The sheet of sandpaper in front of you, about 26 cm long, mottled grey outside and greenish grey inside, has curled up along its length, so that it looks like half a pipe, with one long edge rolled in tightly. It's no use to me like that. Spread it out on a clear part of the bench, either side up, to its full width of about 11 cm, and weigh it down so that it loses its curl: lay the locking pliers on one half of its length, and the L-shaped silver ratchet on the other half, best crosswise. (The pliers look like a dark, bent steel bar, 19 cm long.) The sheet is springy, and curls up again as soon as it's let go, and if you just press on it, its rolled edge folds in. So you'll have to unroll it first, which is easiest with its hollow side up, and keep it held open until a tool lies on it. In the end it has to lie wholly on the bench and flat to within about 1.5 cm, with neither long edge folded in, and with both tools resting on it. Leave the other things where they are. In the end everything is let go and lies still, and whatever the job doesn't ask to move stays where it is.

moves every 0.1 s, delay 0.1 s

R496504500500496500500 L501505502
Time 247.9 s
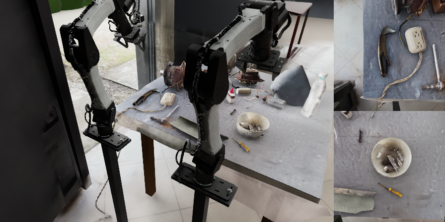C533 R583587434527588539582500442094 L469586508528588539583499444094

R492509500500493499500 L501511504
R481521500499483499484 L502523509499500501494
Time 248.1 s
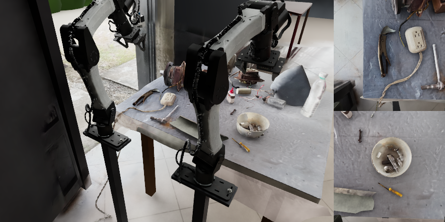C533 R583589433526589538582500443094 L469588508527588538583498444094

R472526502501473497484 L503531514499500501494
R464530504503464495478 L505536518500500501492
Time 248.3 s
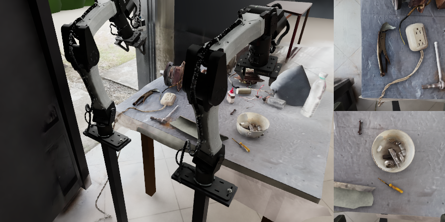C533 R580595432521590537586500450079 L469594509526590535583498444089

R460531507505458494486 L506537521501501501495
R458533510505455494478 L506538524502501501493
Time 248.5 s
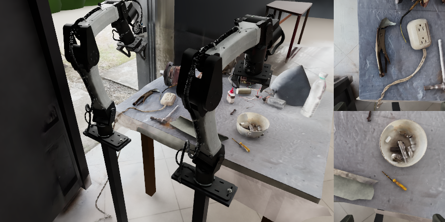C533 R573602431515591540594500466066 L470601511525591532583497444084

R458534511505453494485 L506539526502501502495
R458535511506453494479 L506541527502500502492
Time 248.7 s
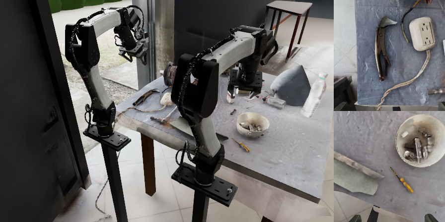C533 R567609431507591541599499486051 L471608513525592531582497443080

R458535510506453494486 L506541527502500502495
R457535509506453495479 L506541527502500502493
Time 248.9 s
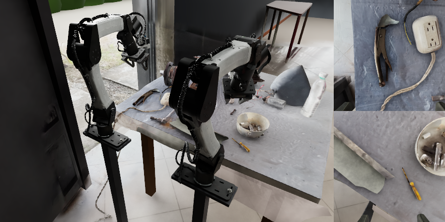C533 R562614431501591541600498502041 L472614515524592530582497443076

R457535509506453495486 L505541527502501502495
R459537508506455496479 L505540527502501502493
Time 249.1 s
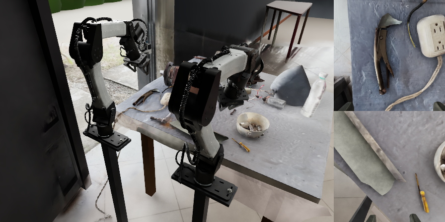C533 R556621431492591540597497524028 L473622518523593528582496443072

R460539508506457496486 L504539526502501502495
R467540510507463497489 L502530522503500502500
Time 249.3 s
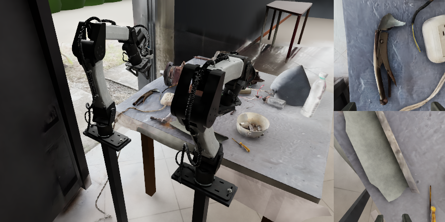C533 R549629432485592537589497545014 L474629521523594527582496443067

R472542512508468497500 L501521518503500502500
R482534513508477498493 L499510513504500502500
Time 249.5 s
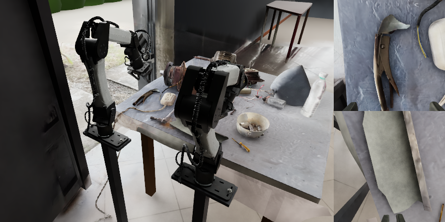C533 R544636432480592534580495560005 L474634523522594526582497443066

R488525514507483499500 L498504509503500501500
R494511513507489500500 L497502505
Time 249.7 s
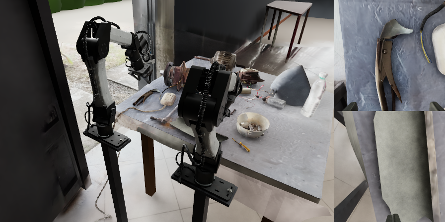C533 R542643433477592533572493569000 L475635525522593529582498443066

R494503510506493501500 L497502503
R493500506505495502500 L496503502
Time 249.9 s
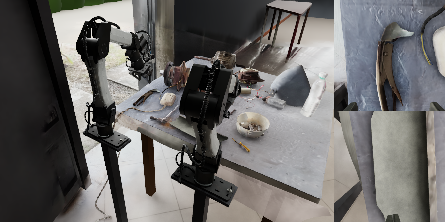C533 R542644434478591534571491570000 L475635526523593529582498443066

R492500502503495503500 L496503501
R492500501502495503500 L496503501
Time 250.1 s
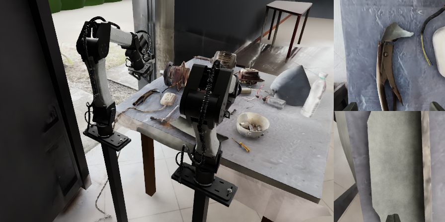C533 R543644435478591536570489571000 L475635526523593529582498442066

R491500500501496503500 L497503500
R493501499501497503500 L498502500
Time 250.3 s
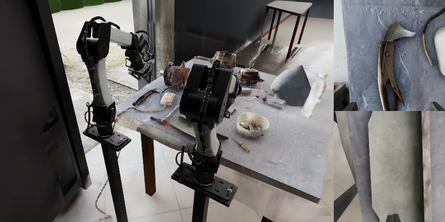C533 R542644435477590536569489572000 L474635526522593529582499443066

R495501499500498502500
R497500499
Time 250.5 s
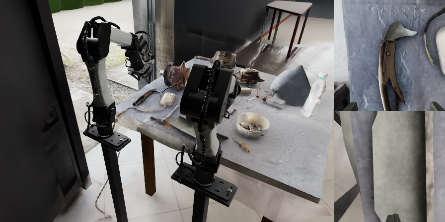C533 R541644435475590536568490573000 L474636526522593529582499442066

hold
hold
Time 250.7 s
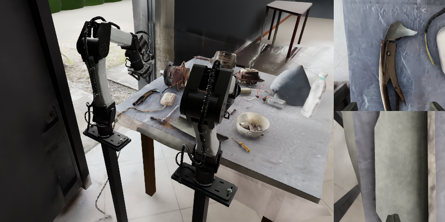C533 R541644435474590536568490573000 L474636526521593529582499443066

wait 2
R500505499 L501507502
R499510499 L502514504
R498516499 L503532509500499500500
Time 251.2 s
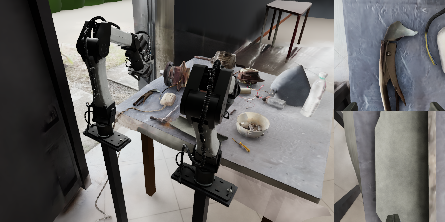C533 R540645435474590536567490573000 L474637526521593529582499443066

R498520499500499500500 L505545514
R500523501 L505549514
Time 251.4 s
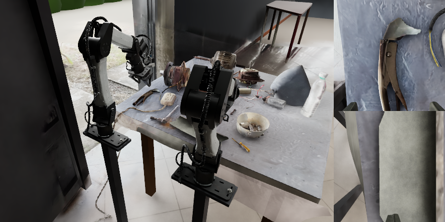C533 R539648434473590535567491574000 L474645527520594526582499443066

R502526503 L505546514503498499500
R502526504 L505532514505498498500
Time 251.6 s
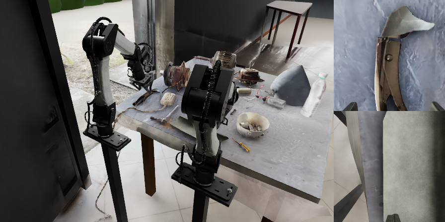C533 R539651433473590534567492574000 L474653527519595524582498443066

R503524506503500499500 L505521514506498498500
R504519507504500498500 L505508513506499497500
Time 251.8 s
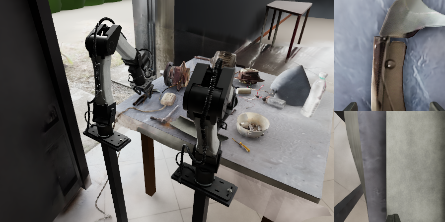C533 R539656433472590533567493574000 L474659527519595525582499443066

R504516508504500498500 L505501510505499498500
R504509507503500498500 L503501506503499498500
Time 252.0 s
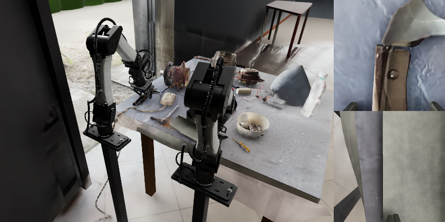C533 R539660433473590534567492574000 L475660530520594528582500443066

R503505506 L502501503
R503504505 L502501501
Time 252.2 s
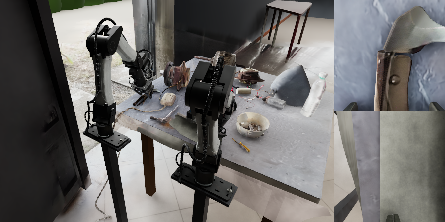C533 R539660433473590534567492574000 L475660530520593529582500443066

R504504505
R504504505
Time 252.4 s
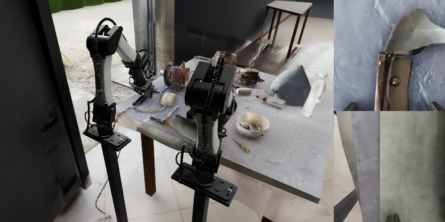C533 R539660433473590534567492574000 L475660530521593530582500443066

R503504505
R503504505
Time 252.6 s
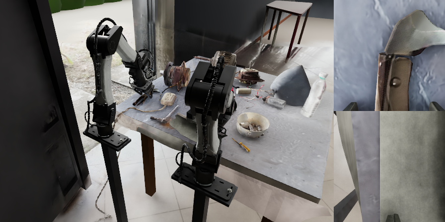C533 R539660434472590534567492574000 L475660531521593530582500443066

R504504505
R504504505 L500501498
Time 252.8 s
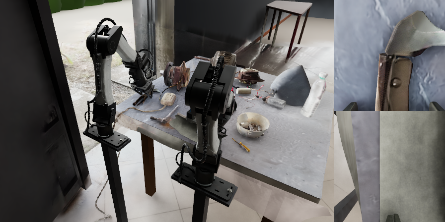C533 R539660434472590534567492574000 L475660531521593530583500444066

R504504504 L500501498
R504504504 L500501498
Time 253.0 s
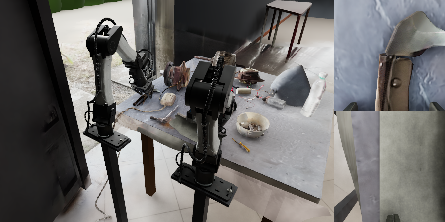C533 R539660434472590534567492574000 L475660531521593530583500444066

R503504504 L500501499
R504504504 L500501498
R506504506 L500501499499500501460
R507503509 L500501499499500501460
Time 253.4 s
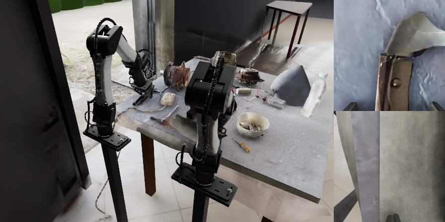C533 R539660434472590534566492574000 L475660531520593531583500444047

R509503511502500498514 L500501498499500500460
R512502513502501498511 L500501498499500500461
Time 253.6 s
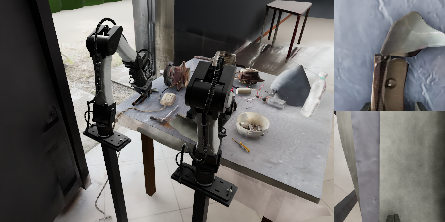C533 R539660434472590534566492574001 L475660531520593531583501444040

R513501515502501498521 L500495498499500500461
R512503511501501498512 L500488498499500500461
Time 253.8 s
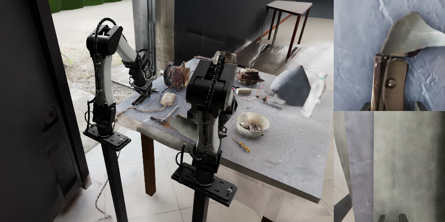C533 R540660435472590535566492575014 L475660531520593531583501444040

R513503512501501498520 L500471498
R513502512501501498513 L500453498
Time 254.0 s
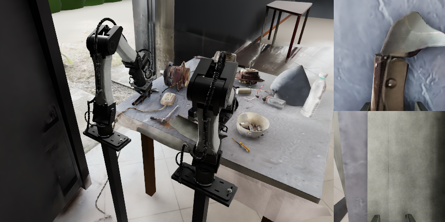C533 R541660437472589535566492574030 L475660531520593530583501444040

R513502512501500498519 L507438491499501500490
R513502511501500498513 L515426489503501498490
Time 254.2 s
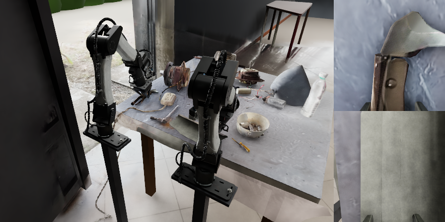C533 R542660438472589535566492574042 L473658527517596523583499445040

R513502512501501498520 L532434475506503498490
R512502511501501498513 L544450459506504498490
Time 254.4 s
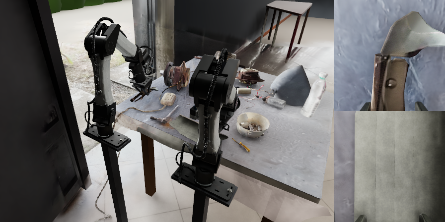C533 R543660439472589535566492575052 L475652525517596523583499444040

R512502511501501498519 L550468445503504499490
R513502511501501498513 L546480439501502499490
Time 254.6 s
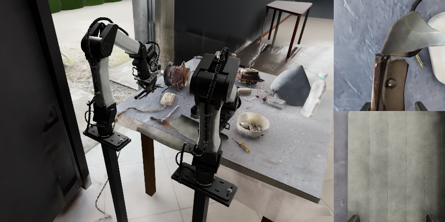C533 R544659440472589535566492575064 L484646518519595524580500440040

R512503511500500499520 L541485439501499500490
R511503509500500501513 L541483443503497499490
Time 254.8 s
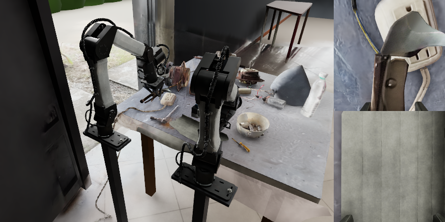C533 R545659441472589535566491575076 L492647506518596520577499436040

R509505507499500504515 L543480446504497498490
R507506504499500506509 L544480447504497497490
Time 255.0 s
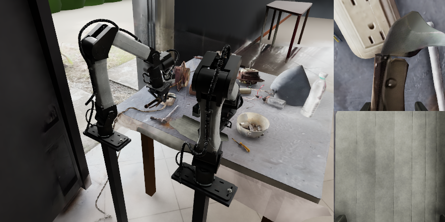C533 R545659443470589535566493575087 L499648495516597518575500434040

R506506503499500506505 L544481447503496497490
R505506502498500506500 L546481448503496497490
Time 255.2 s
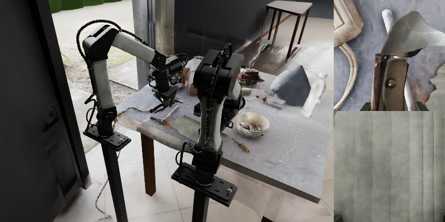C533 R546660443467588535566496575093 L505648484516597517573500432040

R505505502498500503500 L545482456503496497490
R505505501 L543481463503496496490
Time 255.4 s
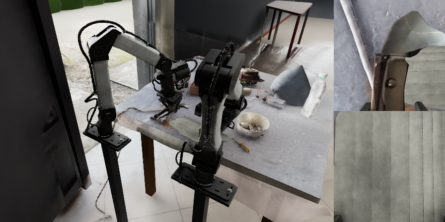C533 R546660443463586534566499575093 L513649472514598516572501430040

R505505500 L532479477503495496490
R505505500 L524479487504495496490
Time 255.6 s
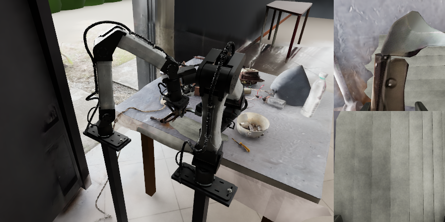C533 R546660443463586534566499575093 L518650467515598515572500430040

R505505500 L515479497504495496490
R505505500 L511479503504497497490
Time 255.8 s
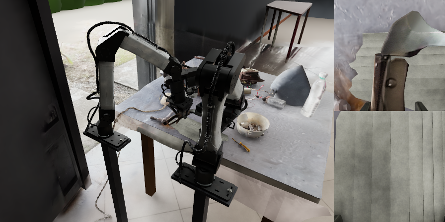C533 R546660443463586534566499575093 L520650464515598515573500432040

R505505500 L509479505504498497490
R505505500 L510478505504499496490
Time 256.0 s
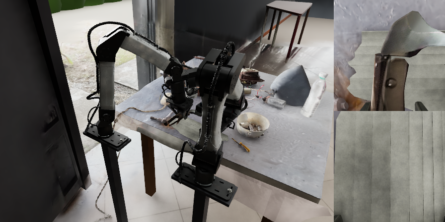C533 R546660443463586534566499575093 L520650464514598516574500433040

R505505500 L510478505505499496490
R505505500 L510479505504500496490
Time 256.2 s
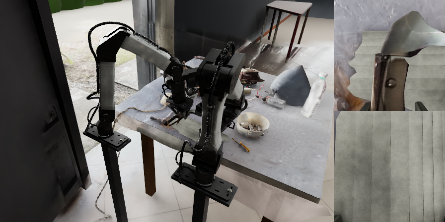C533 R546660443463586534566499575093 L520649464513598516575501434040

R505505500 L509481504504500496490
R505505500 L506486502503500497490
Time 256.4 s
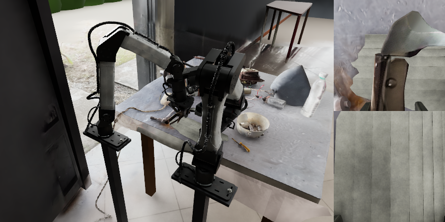C533 R546660443463586534566499575093 L521647465514597518575501434040

R505505500 L502491500
R505505500 L501494500
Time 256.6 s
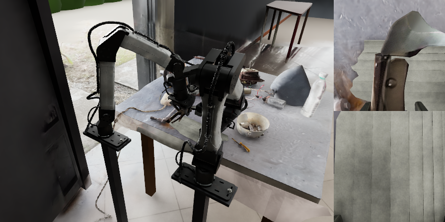C533 R546660443463586534566499575093 L522646465515597519575501434040

R505505500 L501495500
R505505500 L501495500
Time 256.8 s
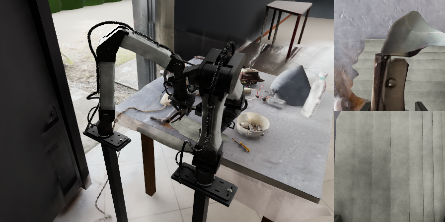C533 R546660443463586534566499575093 L522646465515597519575502434040

R505505500 L502495500
R505505500 L502495500
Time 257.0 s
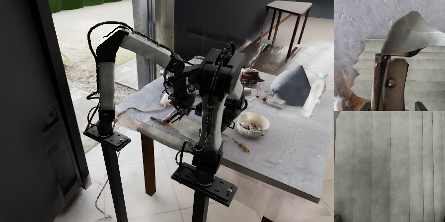C533 R546660443463586534566499575093 L522645465516597520575501434040

R505505500 L501497500
R505505500
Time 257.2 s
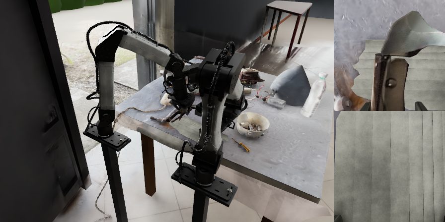C533 R546660443463586534566499575093 L522645465516597520575501434040

R505505500
R505505500
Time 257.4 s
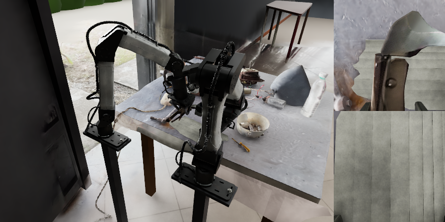C533 R546660443463586534566499575093 L522645465516597520575501434040

R505505500
R505505500
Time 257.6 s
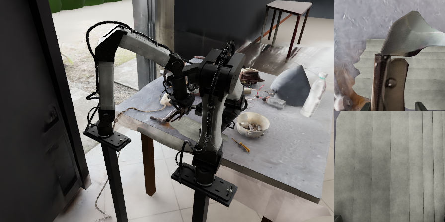C533 R546660443463586534566499575093 L522645465516597520575501434040

R505505500 L501506501
R505505500 L501511502
R505505500 L502525503500501499490
R505505500 L502538505500502500490
R505505500 L502545507
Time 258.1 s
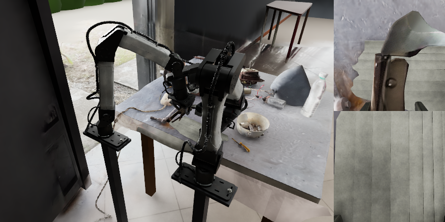C533 R546660443463586534566499575093 L523646465517596520575500434040

R505505500 L502547508
R505505500 L504543508
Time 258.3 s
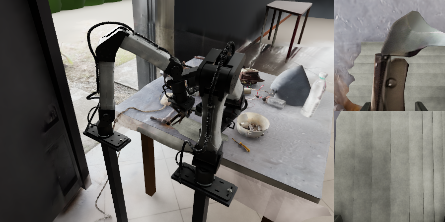C533 R546660443463586534566499575093 L523650465518596520574500433040

R505505500 L503538509
R505505500 L501530507
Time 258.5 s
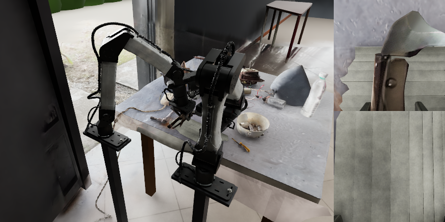C533 R546660443463586534566499575093 L524654466518596520574500433040

R505505500 L498525505
R505505500 L495523504498501503490
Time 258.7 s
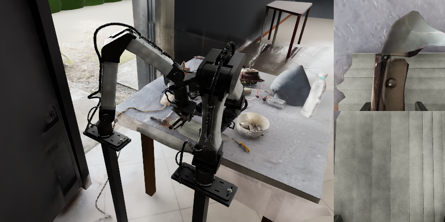C533 R546660443463586534566499575093 L525655466519596521574500433040

R505505500 L493523503498501503490
R505505500 L492523503498501504490
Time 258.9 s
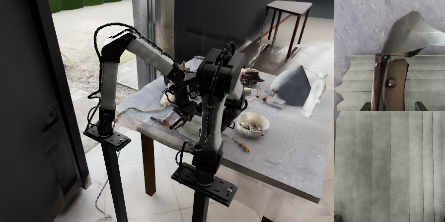C533 R546660443463586534566499575093 L526655467520596521574499433040

R505505500 L492523502498501504490
R505505500 L494519501498501504490
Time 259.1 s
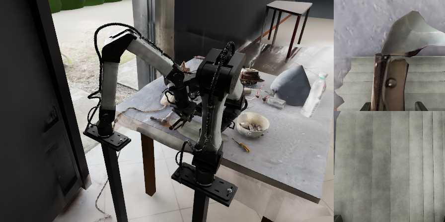C533 R546660443463586534566499575093 L525656467519596521574500433040

R505505500 L497512500
R505505500 L500504499
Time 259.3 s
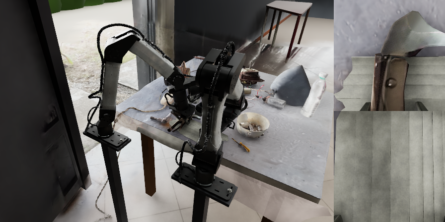C533 R546660444463586534566499575093 L524660468516597520574502432040

R506505500 L500502498
R506505500 L500502498
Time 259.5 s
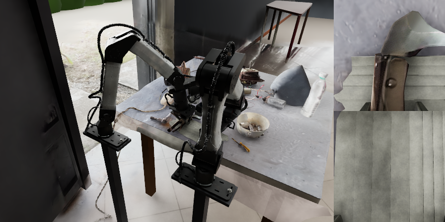C533 R546660444463586534566499575093 L524660468517597520574501432040

R505505500 L500502498
R505505500 L500502498
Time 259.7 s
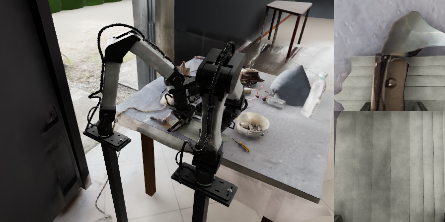C533 R546660444463586534566499575093 L524660468517597520574501432040

R505504500 L500502498
R506504500 L500502498
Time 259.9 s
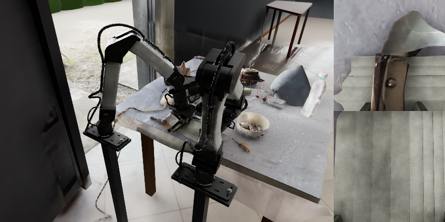C533 R546660444463586534566499575093 L524660468517597520574501432040

R506505500 L500501499
R506505500
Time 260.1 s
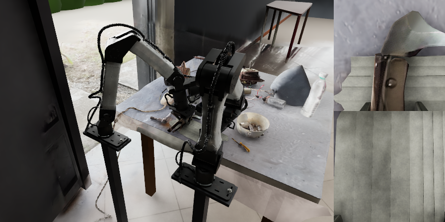C533 R546660444463586534566499575093 L524660468517597520574501432040

R505505500
R505505500
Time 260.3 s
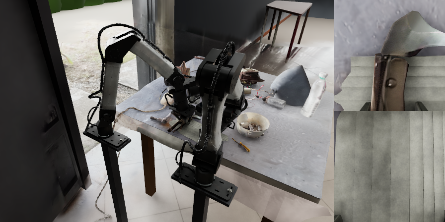C533 R546660444463586534566499575093 L524660468517597520574501432040

R506504500
R506505500
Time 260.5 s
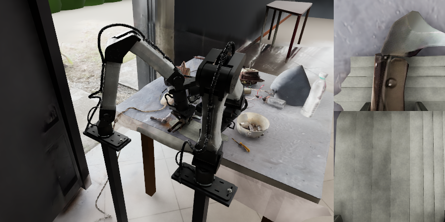C533 R546660444463586534566499575093 L524660468517597520574501432040

R506505500
R505505500
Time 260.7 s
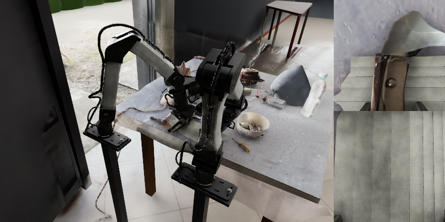C533 R546660444463586534566499575093 L524660468517597520574501432040

R505505500
R505505500
R506505500 L499500499500500500523
R506505500 L499500499500500500523
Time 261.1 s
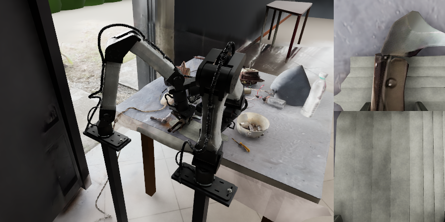C533 R546660444463586534566499575093 L524660468517597520573501432041

R506505500 L499500500500500500521
R506505500 L498500501
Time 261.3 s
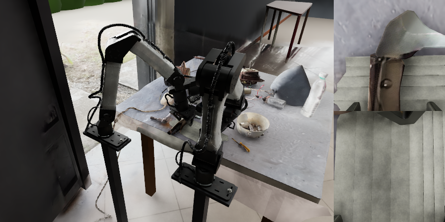C533 R546660444462586534566499575093 L525660467518597518573499432061

R505503500 L497493501
R503502500499501499500 L497486501
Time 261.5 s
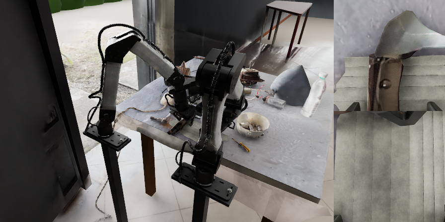C533 R546660444462586534566499575093 L525660467518597518573499432061

R502500500 L495467502
R502498500500501500500 L496448503502498500500
R502488499 L480438510504492498490
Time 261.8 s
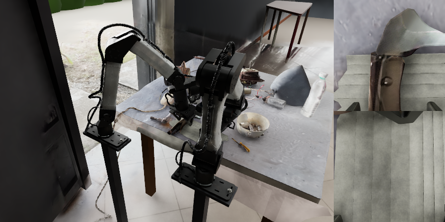C533 R546660444462586534566499575093 L524658467517597518573500432061

R502478499 L461438517506486496490
R504455500 L440454523507480498484
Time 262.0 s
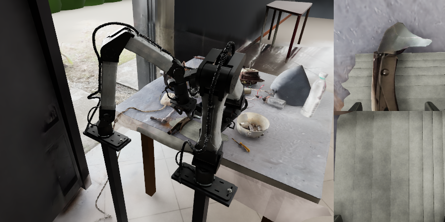C533 R546659444463586535566498575093 L524646468522596520575496434052

R505435498500503500500 L428472526508476500489
R513434488498511500500 L437488520507479503491
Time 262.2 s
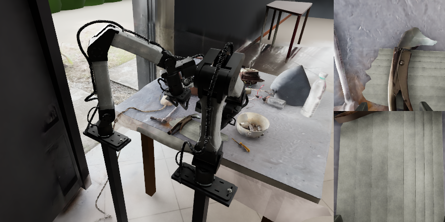C533 R547653445464586537566496575093 L518641471524594523579495440045

R519444473494519502500 L452493515506483503500
R528461457490529505500 L472494510505489502500
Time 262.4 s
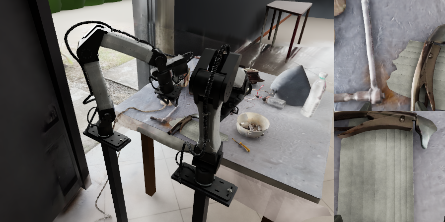C533 R549641446468585542568490573093 L508640474520594527585497447039

R534470452489536506500 L481495508504492502500
R538473452489539506500 L486495506503494502500
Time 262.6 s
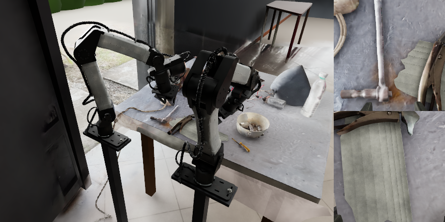C533 R557635439474585546581493559094 L506639475519594529587498450039

R540472453490540504500 L487495505503495502500
R542472455490541504500 L488495505503495502500
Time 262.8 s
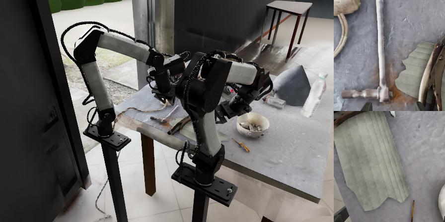C533 R564630433482586549591496541094 L506639475519594529587498451039

R542473454491541503500 L488495504503496502500
R539475456491539503500 L490496504503496501500
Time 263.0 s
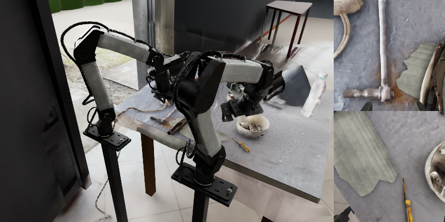C533 R569627429489586550596497527094 L505639475518594530588499452039

R536476457492537503500 L492497502502498501500
R525481466492530503500 L495499501
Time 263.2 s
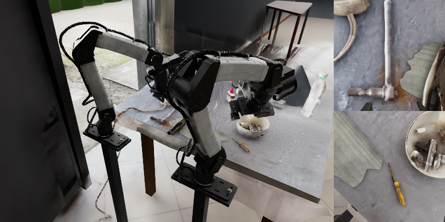C533 R576623423498587549600497508094 L504638476517593532589499454039

R517486473493523503500 L497501500
R507493481494515504500
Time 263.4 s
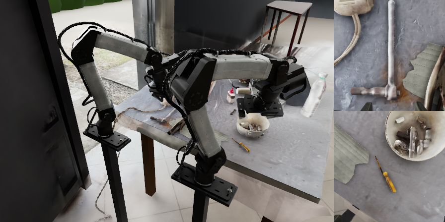C533 R581620419505588548600497495094 L503638476516593532589500454039

R503496485495511504500
R502497488495508503500
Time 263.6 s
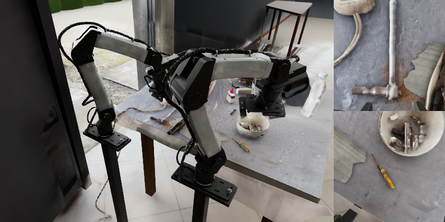C533 R582620418506588547599498490094 L503638476516593532589501454039

R501498490495506502500
R502497490496506502500
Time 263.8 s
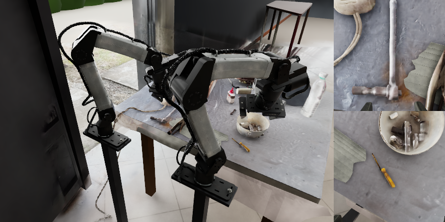C533 R582620418506588547599499489094 L503638476516593532589501454039

R502497490496506502500
R502498492496505501500
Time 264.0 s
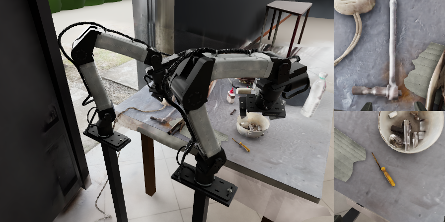C533 R582619417507589546599499487093 L503638476516593532589501454039

R501500495497503501500
R500501497
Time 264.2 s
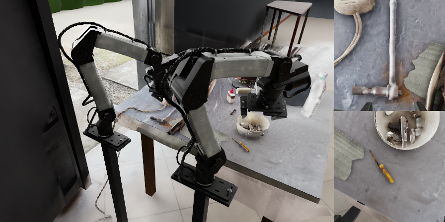C533 R582619416507589544599499485093 L503638476516593532589501454039

hold
hold
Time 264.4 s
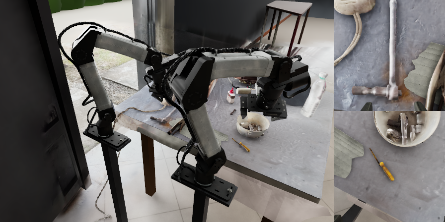C533 R582619415507590543599500484093 L503638476516593532589501454039

hold
hold
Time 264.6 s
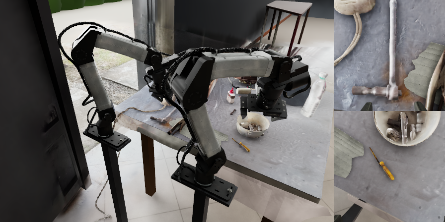C533 R582619415507590543599500484094 L503638476516593532589501454039

L502507502
L502514504
L504530508500500500493
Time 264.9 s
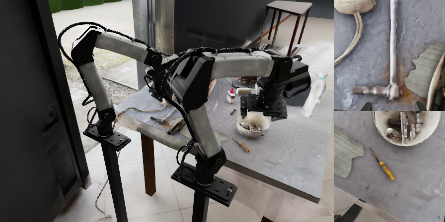C533 R582619415507590543599500484094 L502639476515593532589501455039

L510544512500501499493
L514551511500502498500
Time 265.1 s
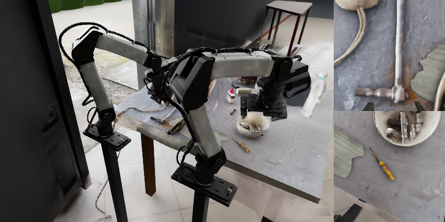C533 R582619415507590543599500484094 L500646477512594532590504456032

L516550509500503496500
L519536506501503493500
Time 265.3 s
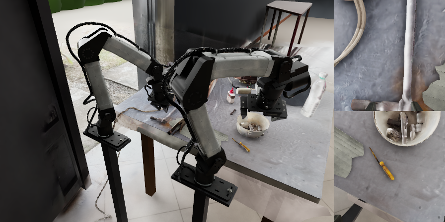C533 R582619415507590543599500484094 L499653478509594531590506456032

L521526505501503492500
L519516503501502493500
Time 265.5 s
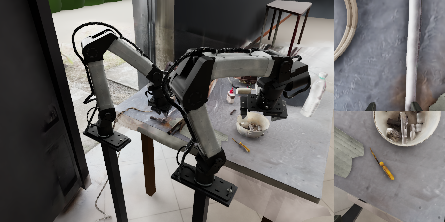C533 R582619415507590543599500484094 L501658479512594532589504455032

L511514500499502497500
L506509499
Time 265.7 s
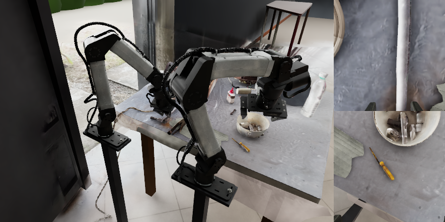C533 R582619415507590543599500484094 L502660480514593533589502455032

L507505500
L507504500
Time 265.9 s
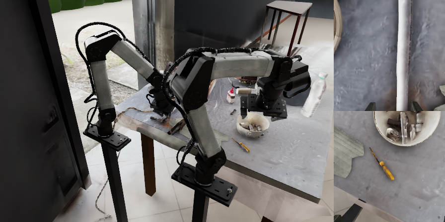C533 R582619415507590543599500484094 L502660480515593533589502455032

L506505499
L505504499
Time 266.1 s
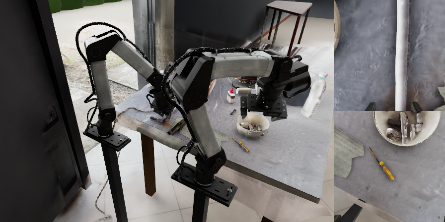C533 R582619415507590543599500484094 L503661480515593533589501455032

L504502499
L503501500
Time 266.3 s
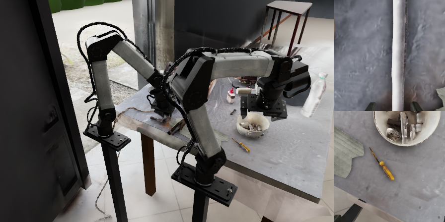C533 R582619415507590543599500484094 L504661480516593532589501454032

hold
hold
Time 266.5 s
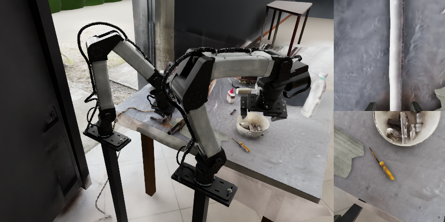C533 R582619415507590543599500484094 L504662480516593532589500454032

hold
hold
L500499500501500500468
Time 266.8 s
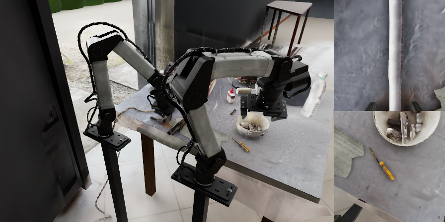C533 R582619415507590543599500484094 L504662479516594531589500454032

L500499500501500500468
L499499501501500501487
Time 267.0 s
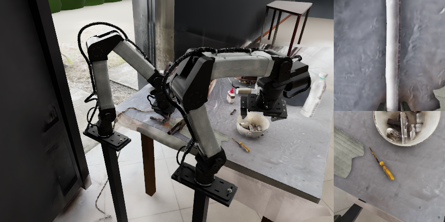C533 R582619415507590543599500484094 L504662479517594531589500454014

L499499500501500501487
L499493500501500501486
L499486500
L499468500
L501449501
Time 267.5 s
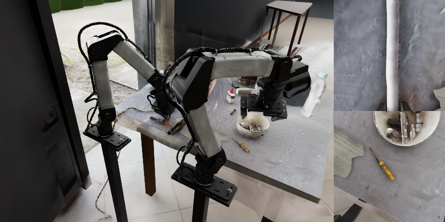C533 R582619415507590543599500484094 L504662479516594531589500454014

L512438493501501498490
L524436485502503496490
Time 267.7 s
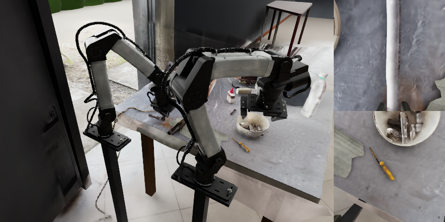C533 R582619415507590543599500484094 L504654479514594530588502453014

L537456467501506498490
L545475453500508500490
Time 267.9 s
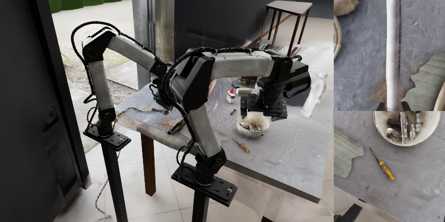C533 R582619415507590543599500484094 L509648477517594530587500451014

L550491447500507502490
L552498448501506502490
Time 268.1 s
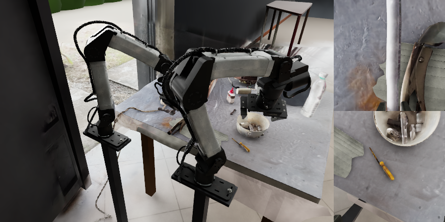C533 R582619415507590543599500484094 L519646466519595527582500443014

L554495450502505500490
L557491451502505498490
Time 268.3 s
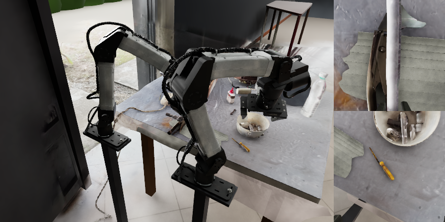C533 R582619415507590543599500484094 L528648456518595525579501438014

L553489456502504497490
L546490461502504498490
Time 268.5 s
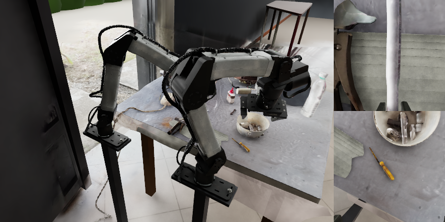C533 R582619415507590543599500484094 L535648450520595524576500435014

L530490473502502499490
L519490482503501500490
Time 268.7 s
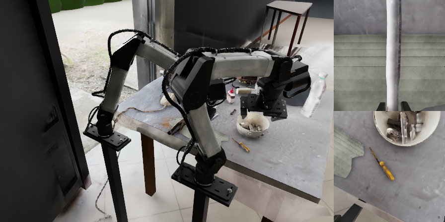C533 R582619415507590543599500484094 L543649443522595522574499433014

L507489493503499500490
L503489498503499500490
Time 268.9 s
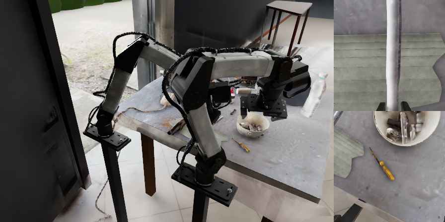C533 R582619415507590543599500484094 L546649440522595522573499432014

L501488500503499499490
L502488500503499499490
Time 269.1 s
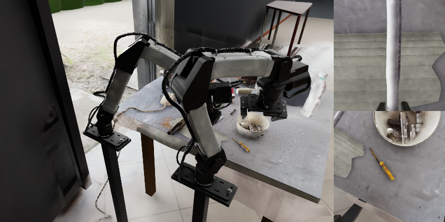C533 R582619415507590543599500484094 L546649440521595522573500432014

L503488500503499498490
L503488500503499498490
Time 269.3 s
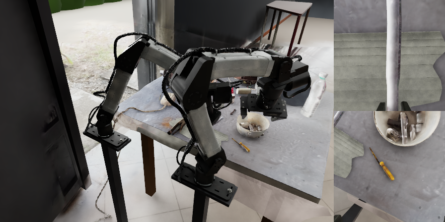C533 R582619415507590543599500484094 L546649440521595522573500432014

L504489499502499498490
L502492499
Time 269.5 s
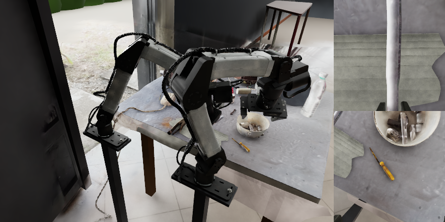C533 R582619415507590543599500484094 L546648440521595523573500432014

L501495500
hold
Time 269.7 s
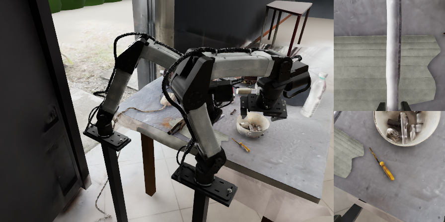C533 R582619415507590543599500484094 L547646440522595524574500432014

hold
hold
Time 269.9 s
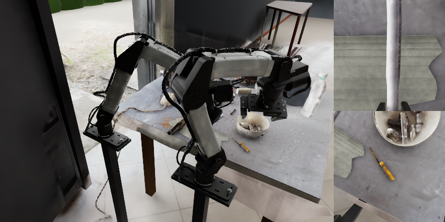C533 R582619415507590543599500484094 L546647440521595525574501432014

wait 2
L502504499
L503508499
L506521499
L507533499
L507541500
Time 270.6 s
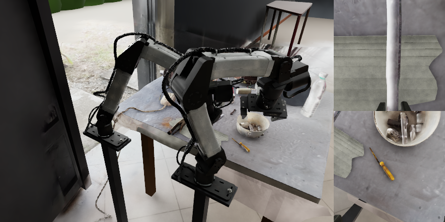C533 R582619415507590543599500484094 L547648440522594524574500433014

L504544501
L502537501
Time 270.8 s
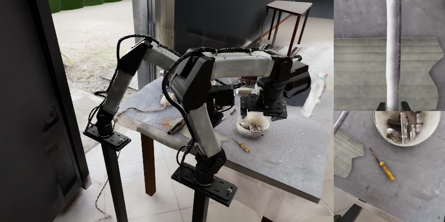C533 R582619415507590543599500484094 L548652440521595525574501433014

L503530502
L503521502
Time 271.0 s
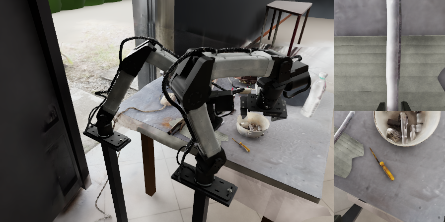C533 R582619415507590543599500484094 L548656440520595525574502433014

L501517502
L499515502
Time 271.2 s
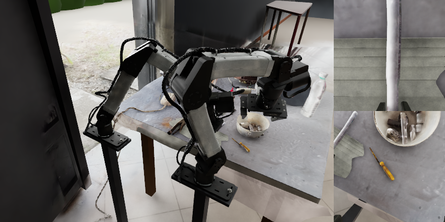C533 R582619415507590543599500484094 L549658440522594524574500433014

L497515502
L497513502
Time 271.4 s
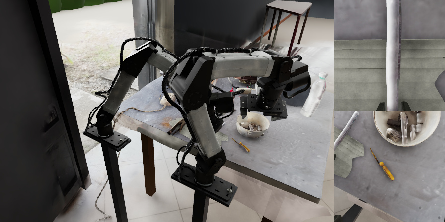C533 R582619415507590543599500484094 L549659440522594524574500433014

L498508502
L499504501
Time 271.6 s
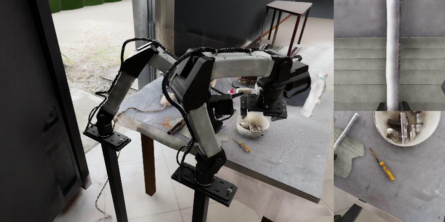C533 R582619415507590543599500484094 L549660440522594525574500433014

L498504500
L498503499
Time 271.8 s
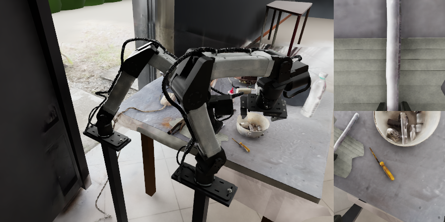C533 R582619415507590543599500484094 L549660440522594525574500433014

L498503499
L498503499
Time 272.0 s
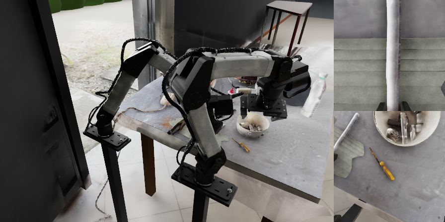C533 R582619415507590543599500484094 L549661440523594525574500433014

L497503499
L497502499
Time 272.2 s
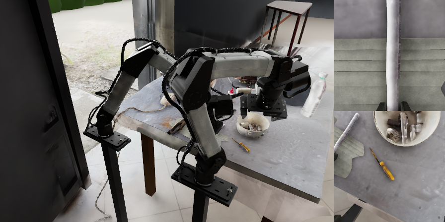C533 R582619415507590543599500484094 L549661440523594525574500433014

L497502499
L497502499
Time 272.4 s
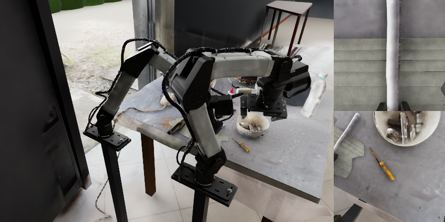C533 R582619415507590543599500484094 L549661440523594525574500433014

L497502499
L497501499
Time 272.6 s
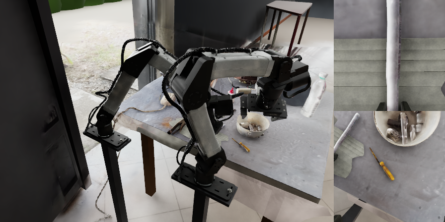C533 R582619415507590543599500484094 L549661440523594525574500433014

L497501499
L498501499500500501523
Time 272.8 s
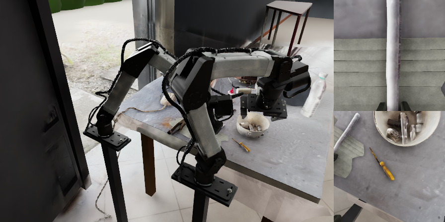C533 R582619415507590543599500484094 L549661440523594525574500432014

L498501499500500501523
L499500499500500501518
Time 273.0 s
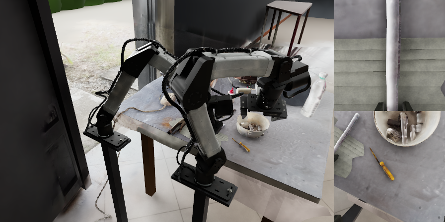C533 R582619415507590543599500484094 L549661440523594524573500432036

hold
L499494500
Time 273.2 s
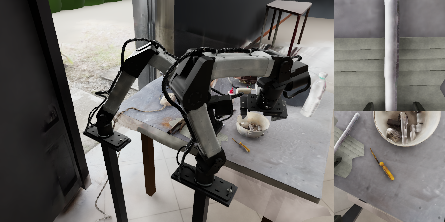C533 R582619415507590543599500484094 L549661440523594524573500432036

L499488500
L498470501
L498453501
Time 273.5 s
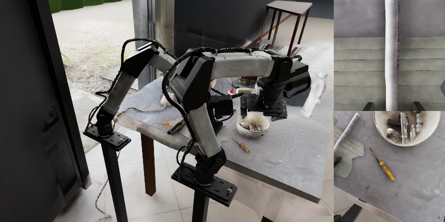C533 R582619415507590543599500484094 L549661440522594525573501432036

L492432502501499498500
L485415503501499495500
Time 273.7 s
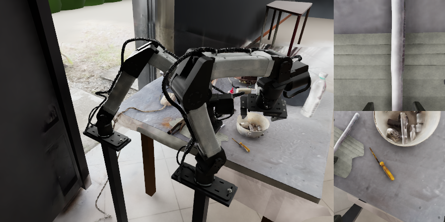C533 R582619415507590543599500484094 L547658440518595525573504432036

L470406506502499493509
L462403508503499492509
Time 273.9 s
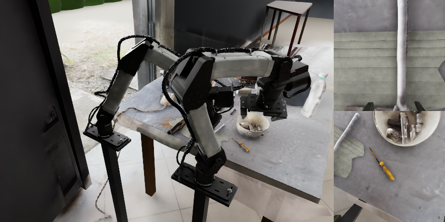C533 R582619415507590543599500484094 L544645441519595525573503432040

L461414509504499492509
L460428509505499495500
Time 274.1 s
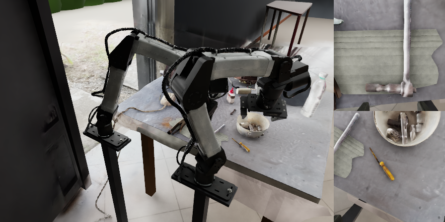C533 R582619415507590543599500484094 L539632441524594524573499432046

L468448507506499497500
L476461506505499498500
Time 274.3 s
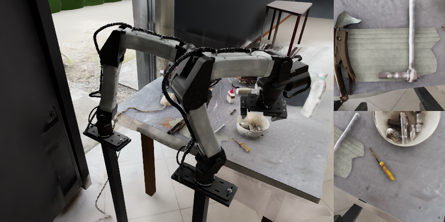C533 R582619415507590543599500484094 L533625442523594525573500432048

L487470505504499496500
L495473504503498494500
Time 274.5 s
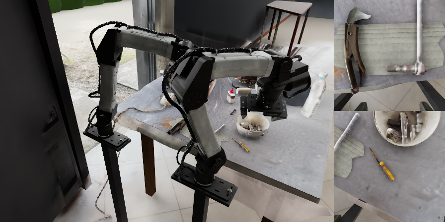C533 R582619415507590543599500484094 L530624442521594526573503431048

L499473504503498493500
L500473504503498492500
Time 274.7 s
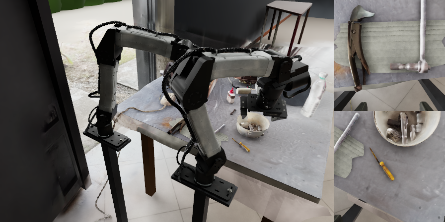C533 R582619415507590543599500484094 L530624443520594527573504431048

L501473503503498492500
L502473503503498492500
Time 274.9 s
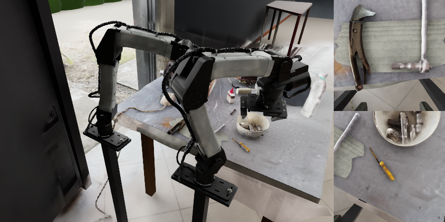C533 R582619415507590543599500484094 L529624443520594527573504432048

L502476502502499492500
L501485502501499495500
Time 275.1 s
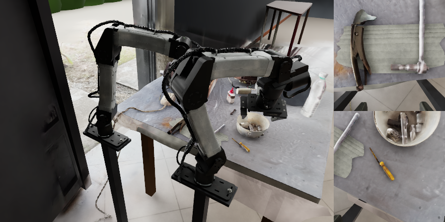C533 R582619415507590543599500484094 L530620443523593528573502432048

L500495502
hold
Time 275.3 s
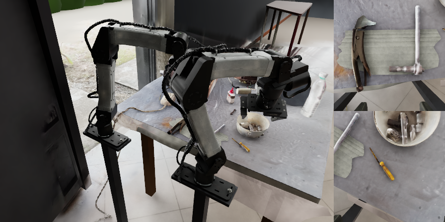C533 R582619415507590543599500484094 L530617444527592529574500432048

L501503500
L502503499
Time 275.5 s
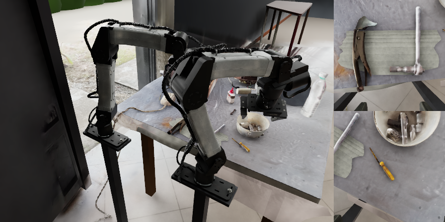C533 R582619415507590543599500484094 L530617444527592529574500433048

L502503499
L501503499
L501504499
L501504499
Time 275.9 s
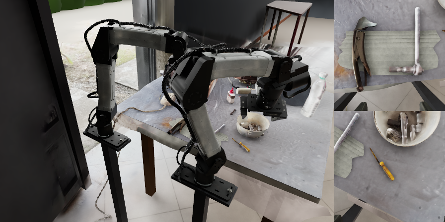C533 R582619415507590543599500484094 L530617444527592529574500433048

L501504499
L501504499
L501504500
L500502500
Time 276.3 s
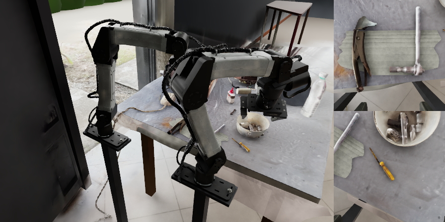C533 R582619415507590543599500484094 L530617444526592529574500433048

hold
hold
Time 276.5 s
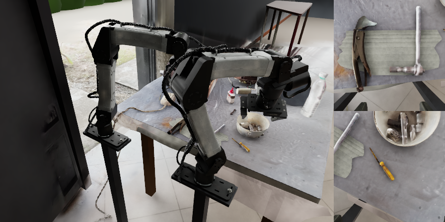C533 R582619415507590543599500484094 L530617444526592529574501433048

hold
hold
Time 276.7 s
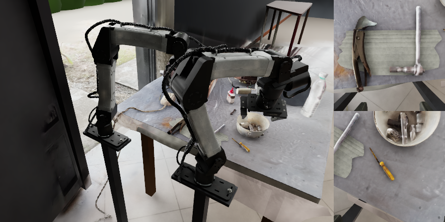C533 R582619415507590543599500484094 L530617444526592529574501433048

hold
hold
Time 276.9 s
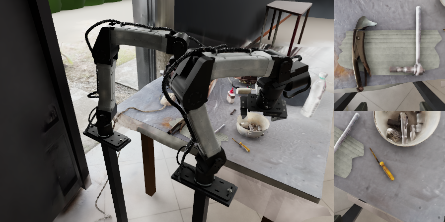C533 R582619415507590543599500484094 L530617444526592529574501433048

hold
hold
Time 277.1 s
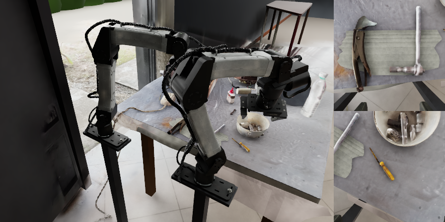C533 R582619415507590543599500484094 L530617444526592529574501433048

hold
hold
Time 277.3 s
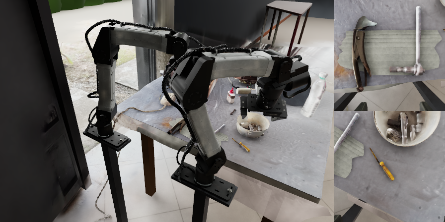C533 R582619415507590543599500484094 L530617444526592529574501433048

hold
hold
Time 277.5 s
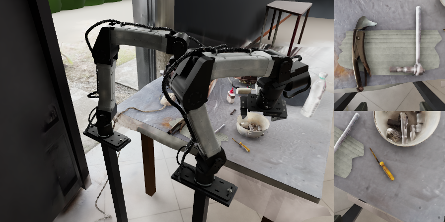C533 R582619415507590543599500484094 L530617444526592529574501433048

done
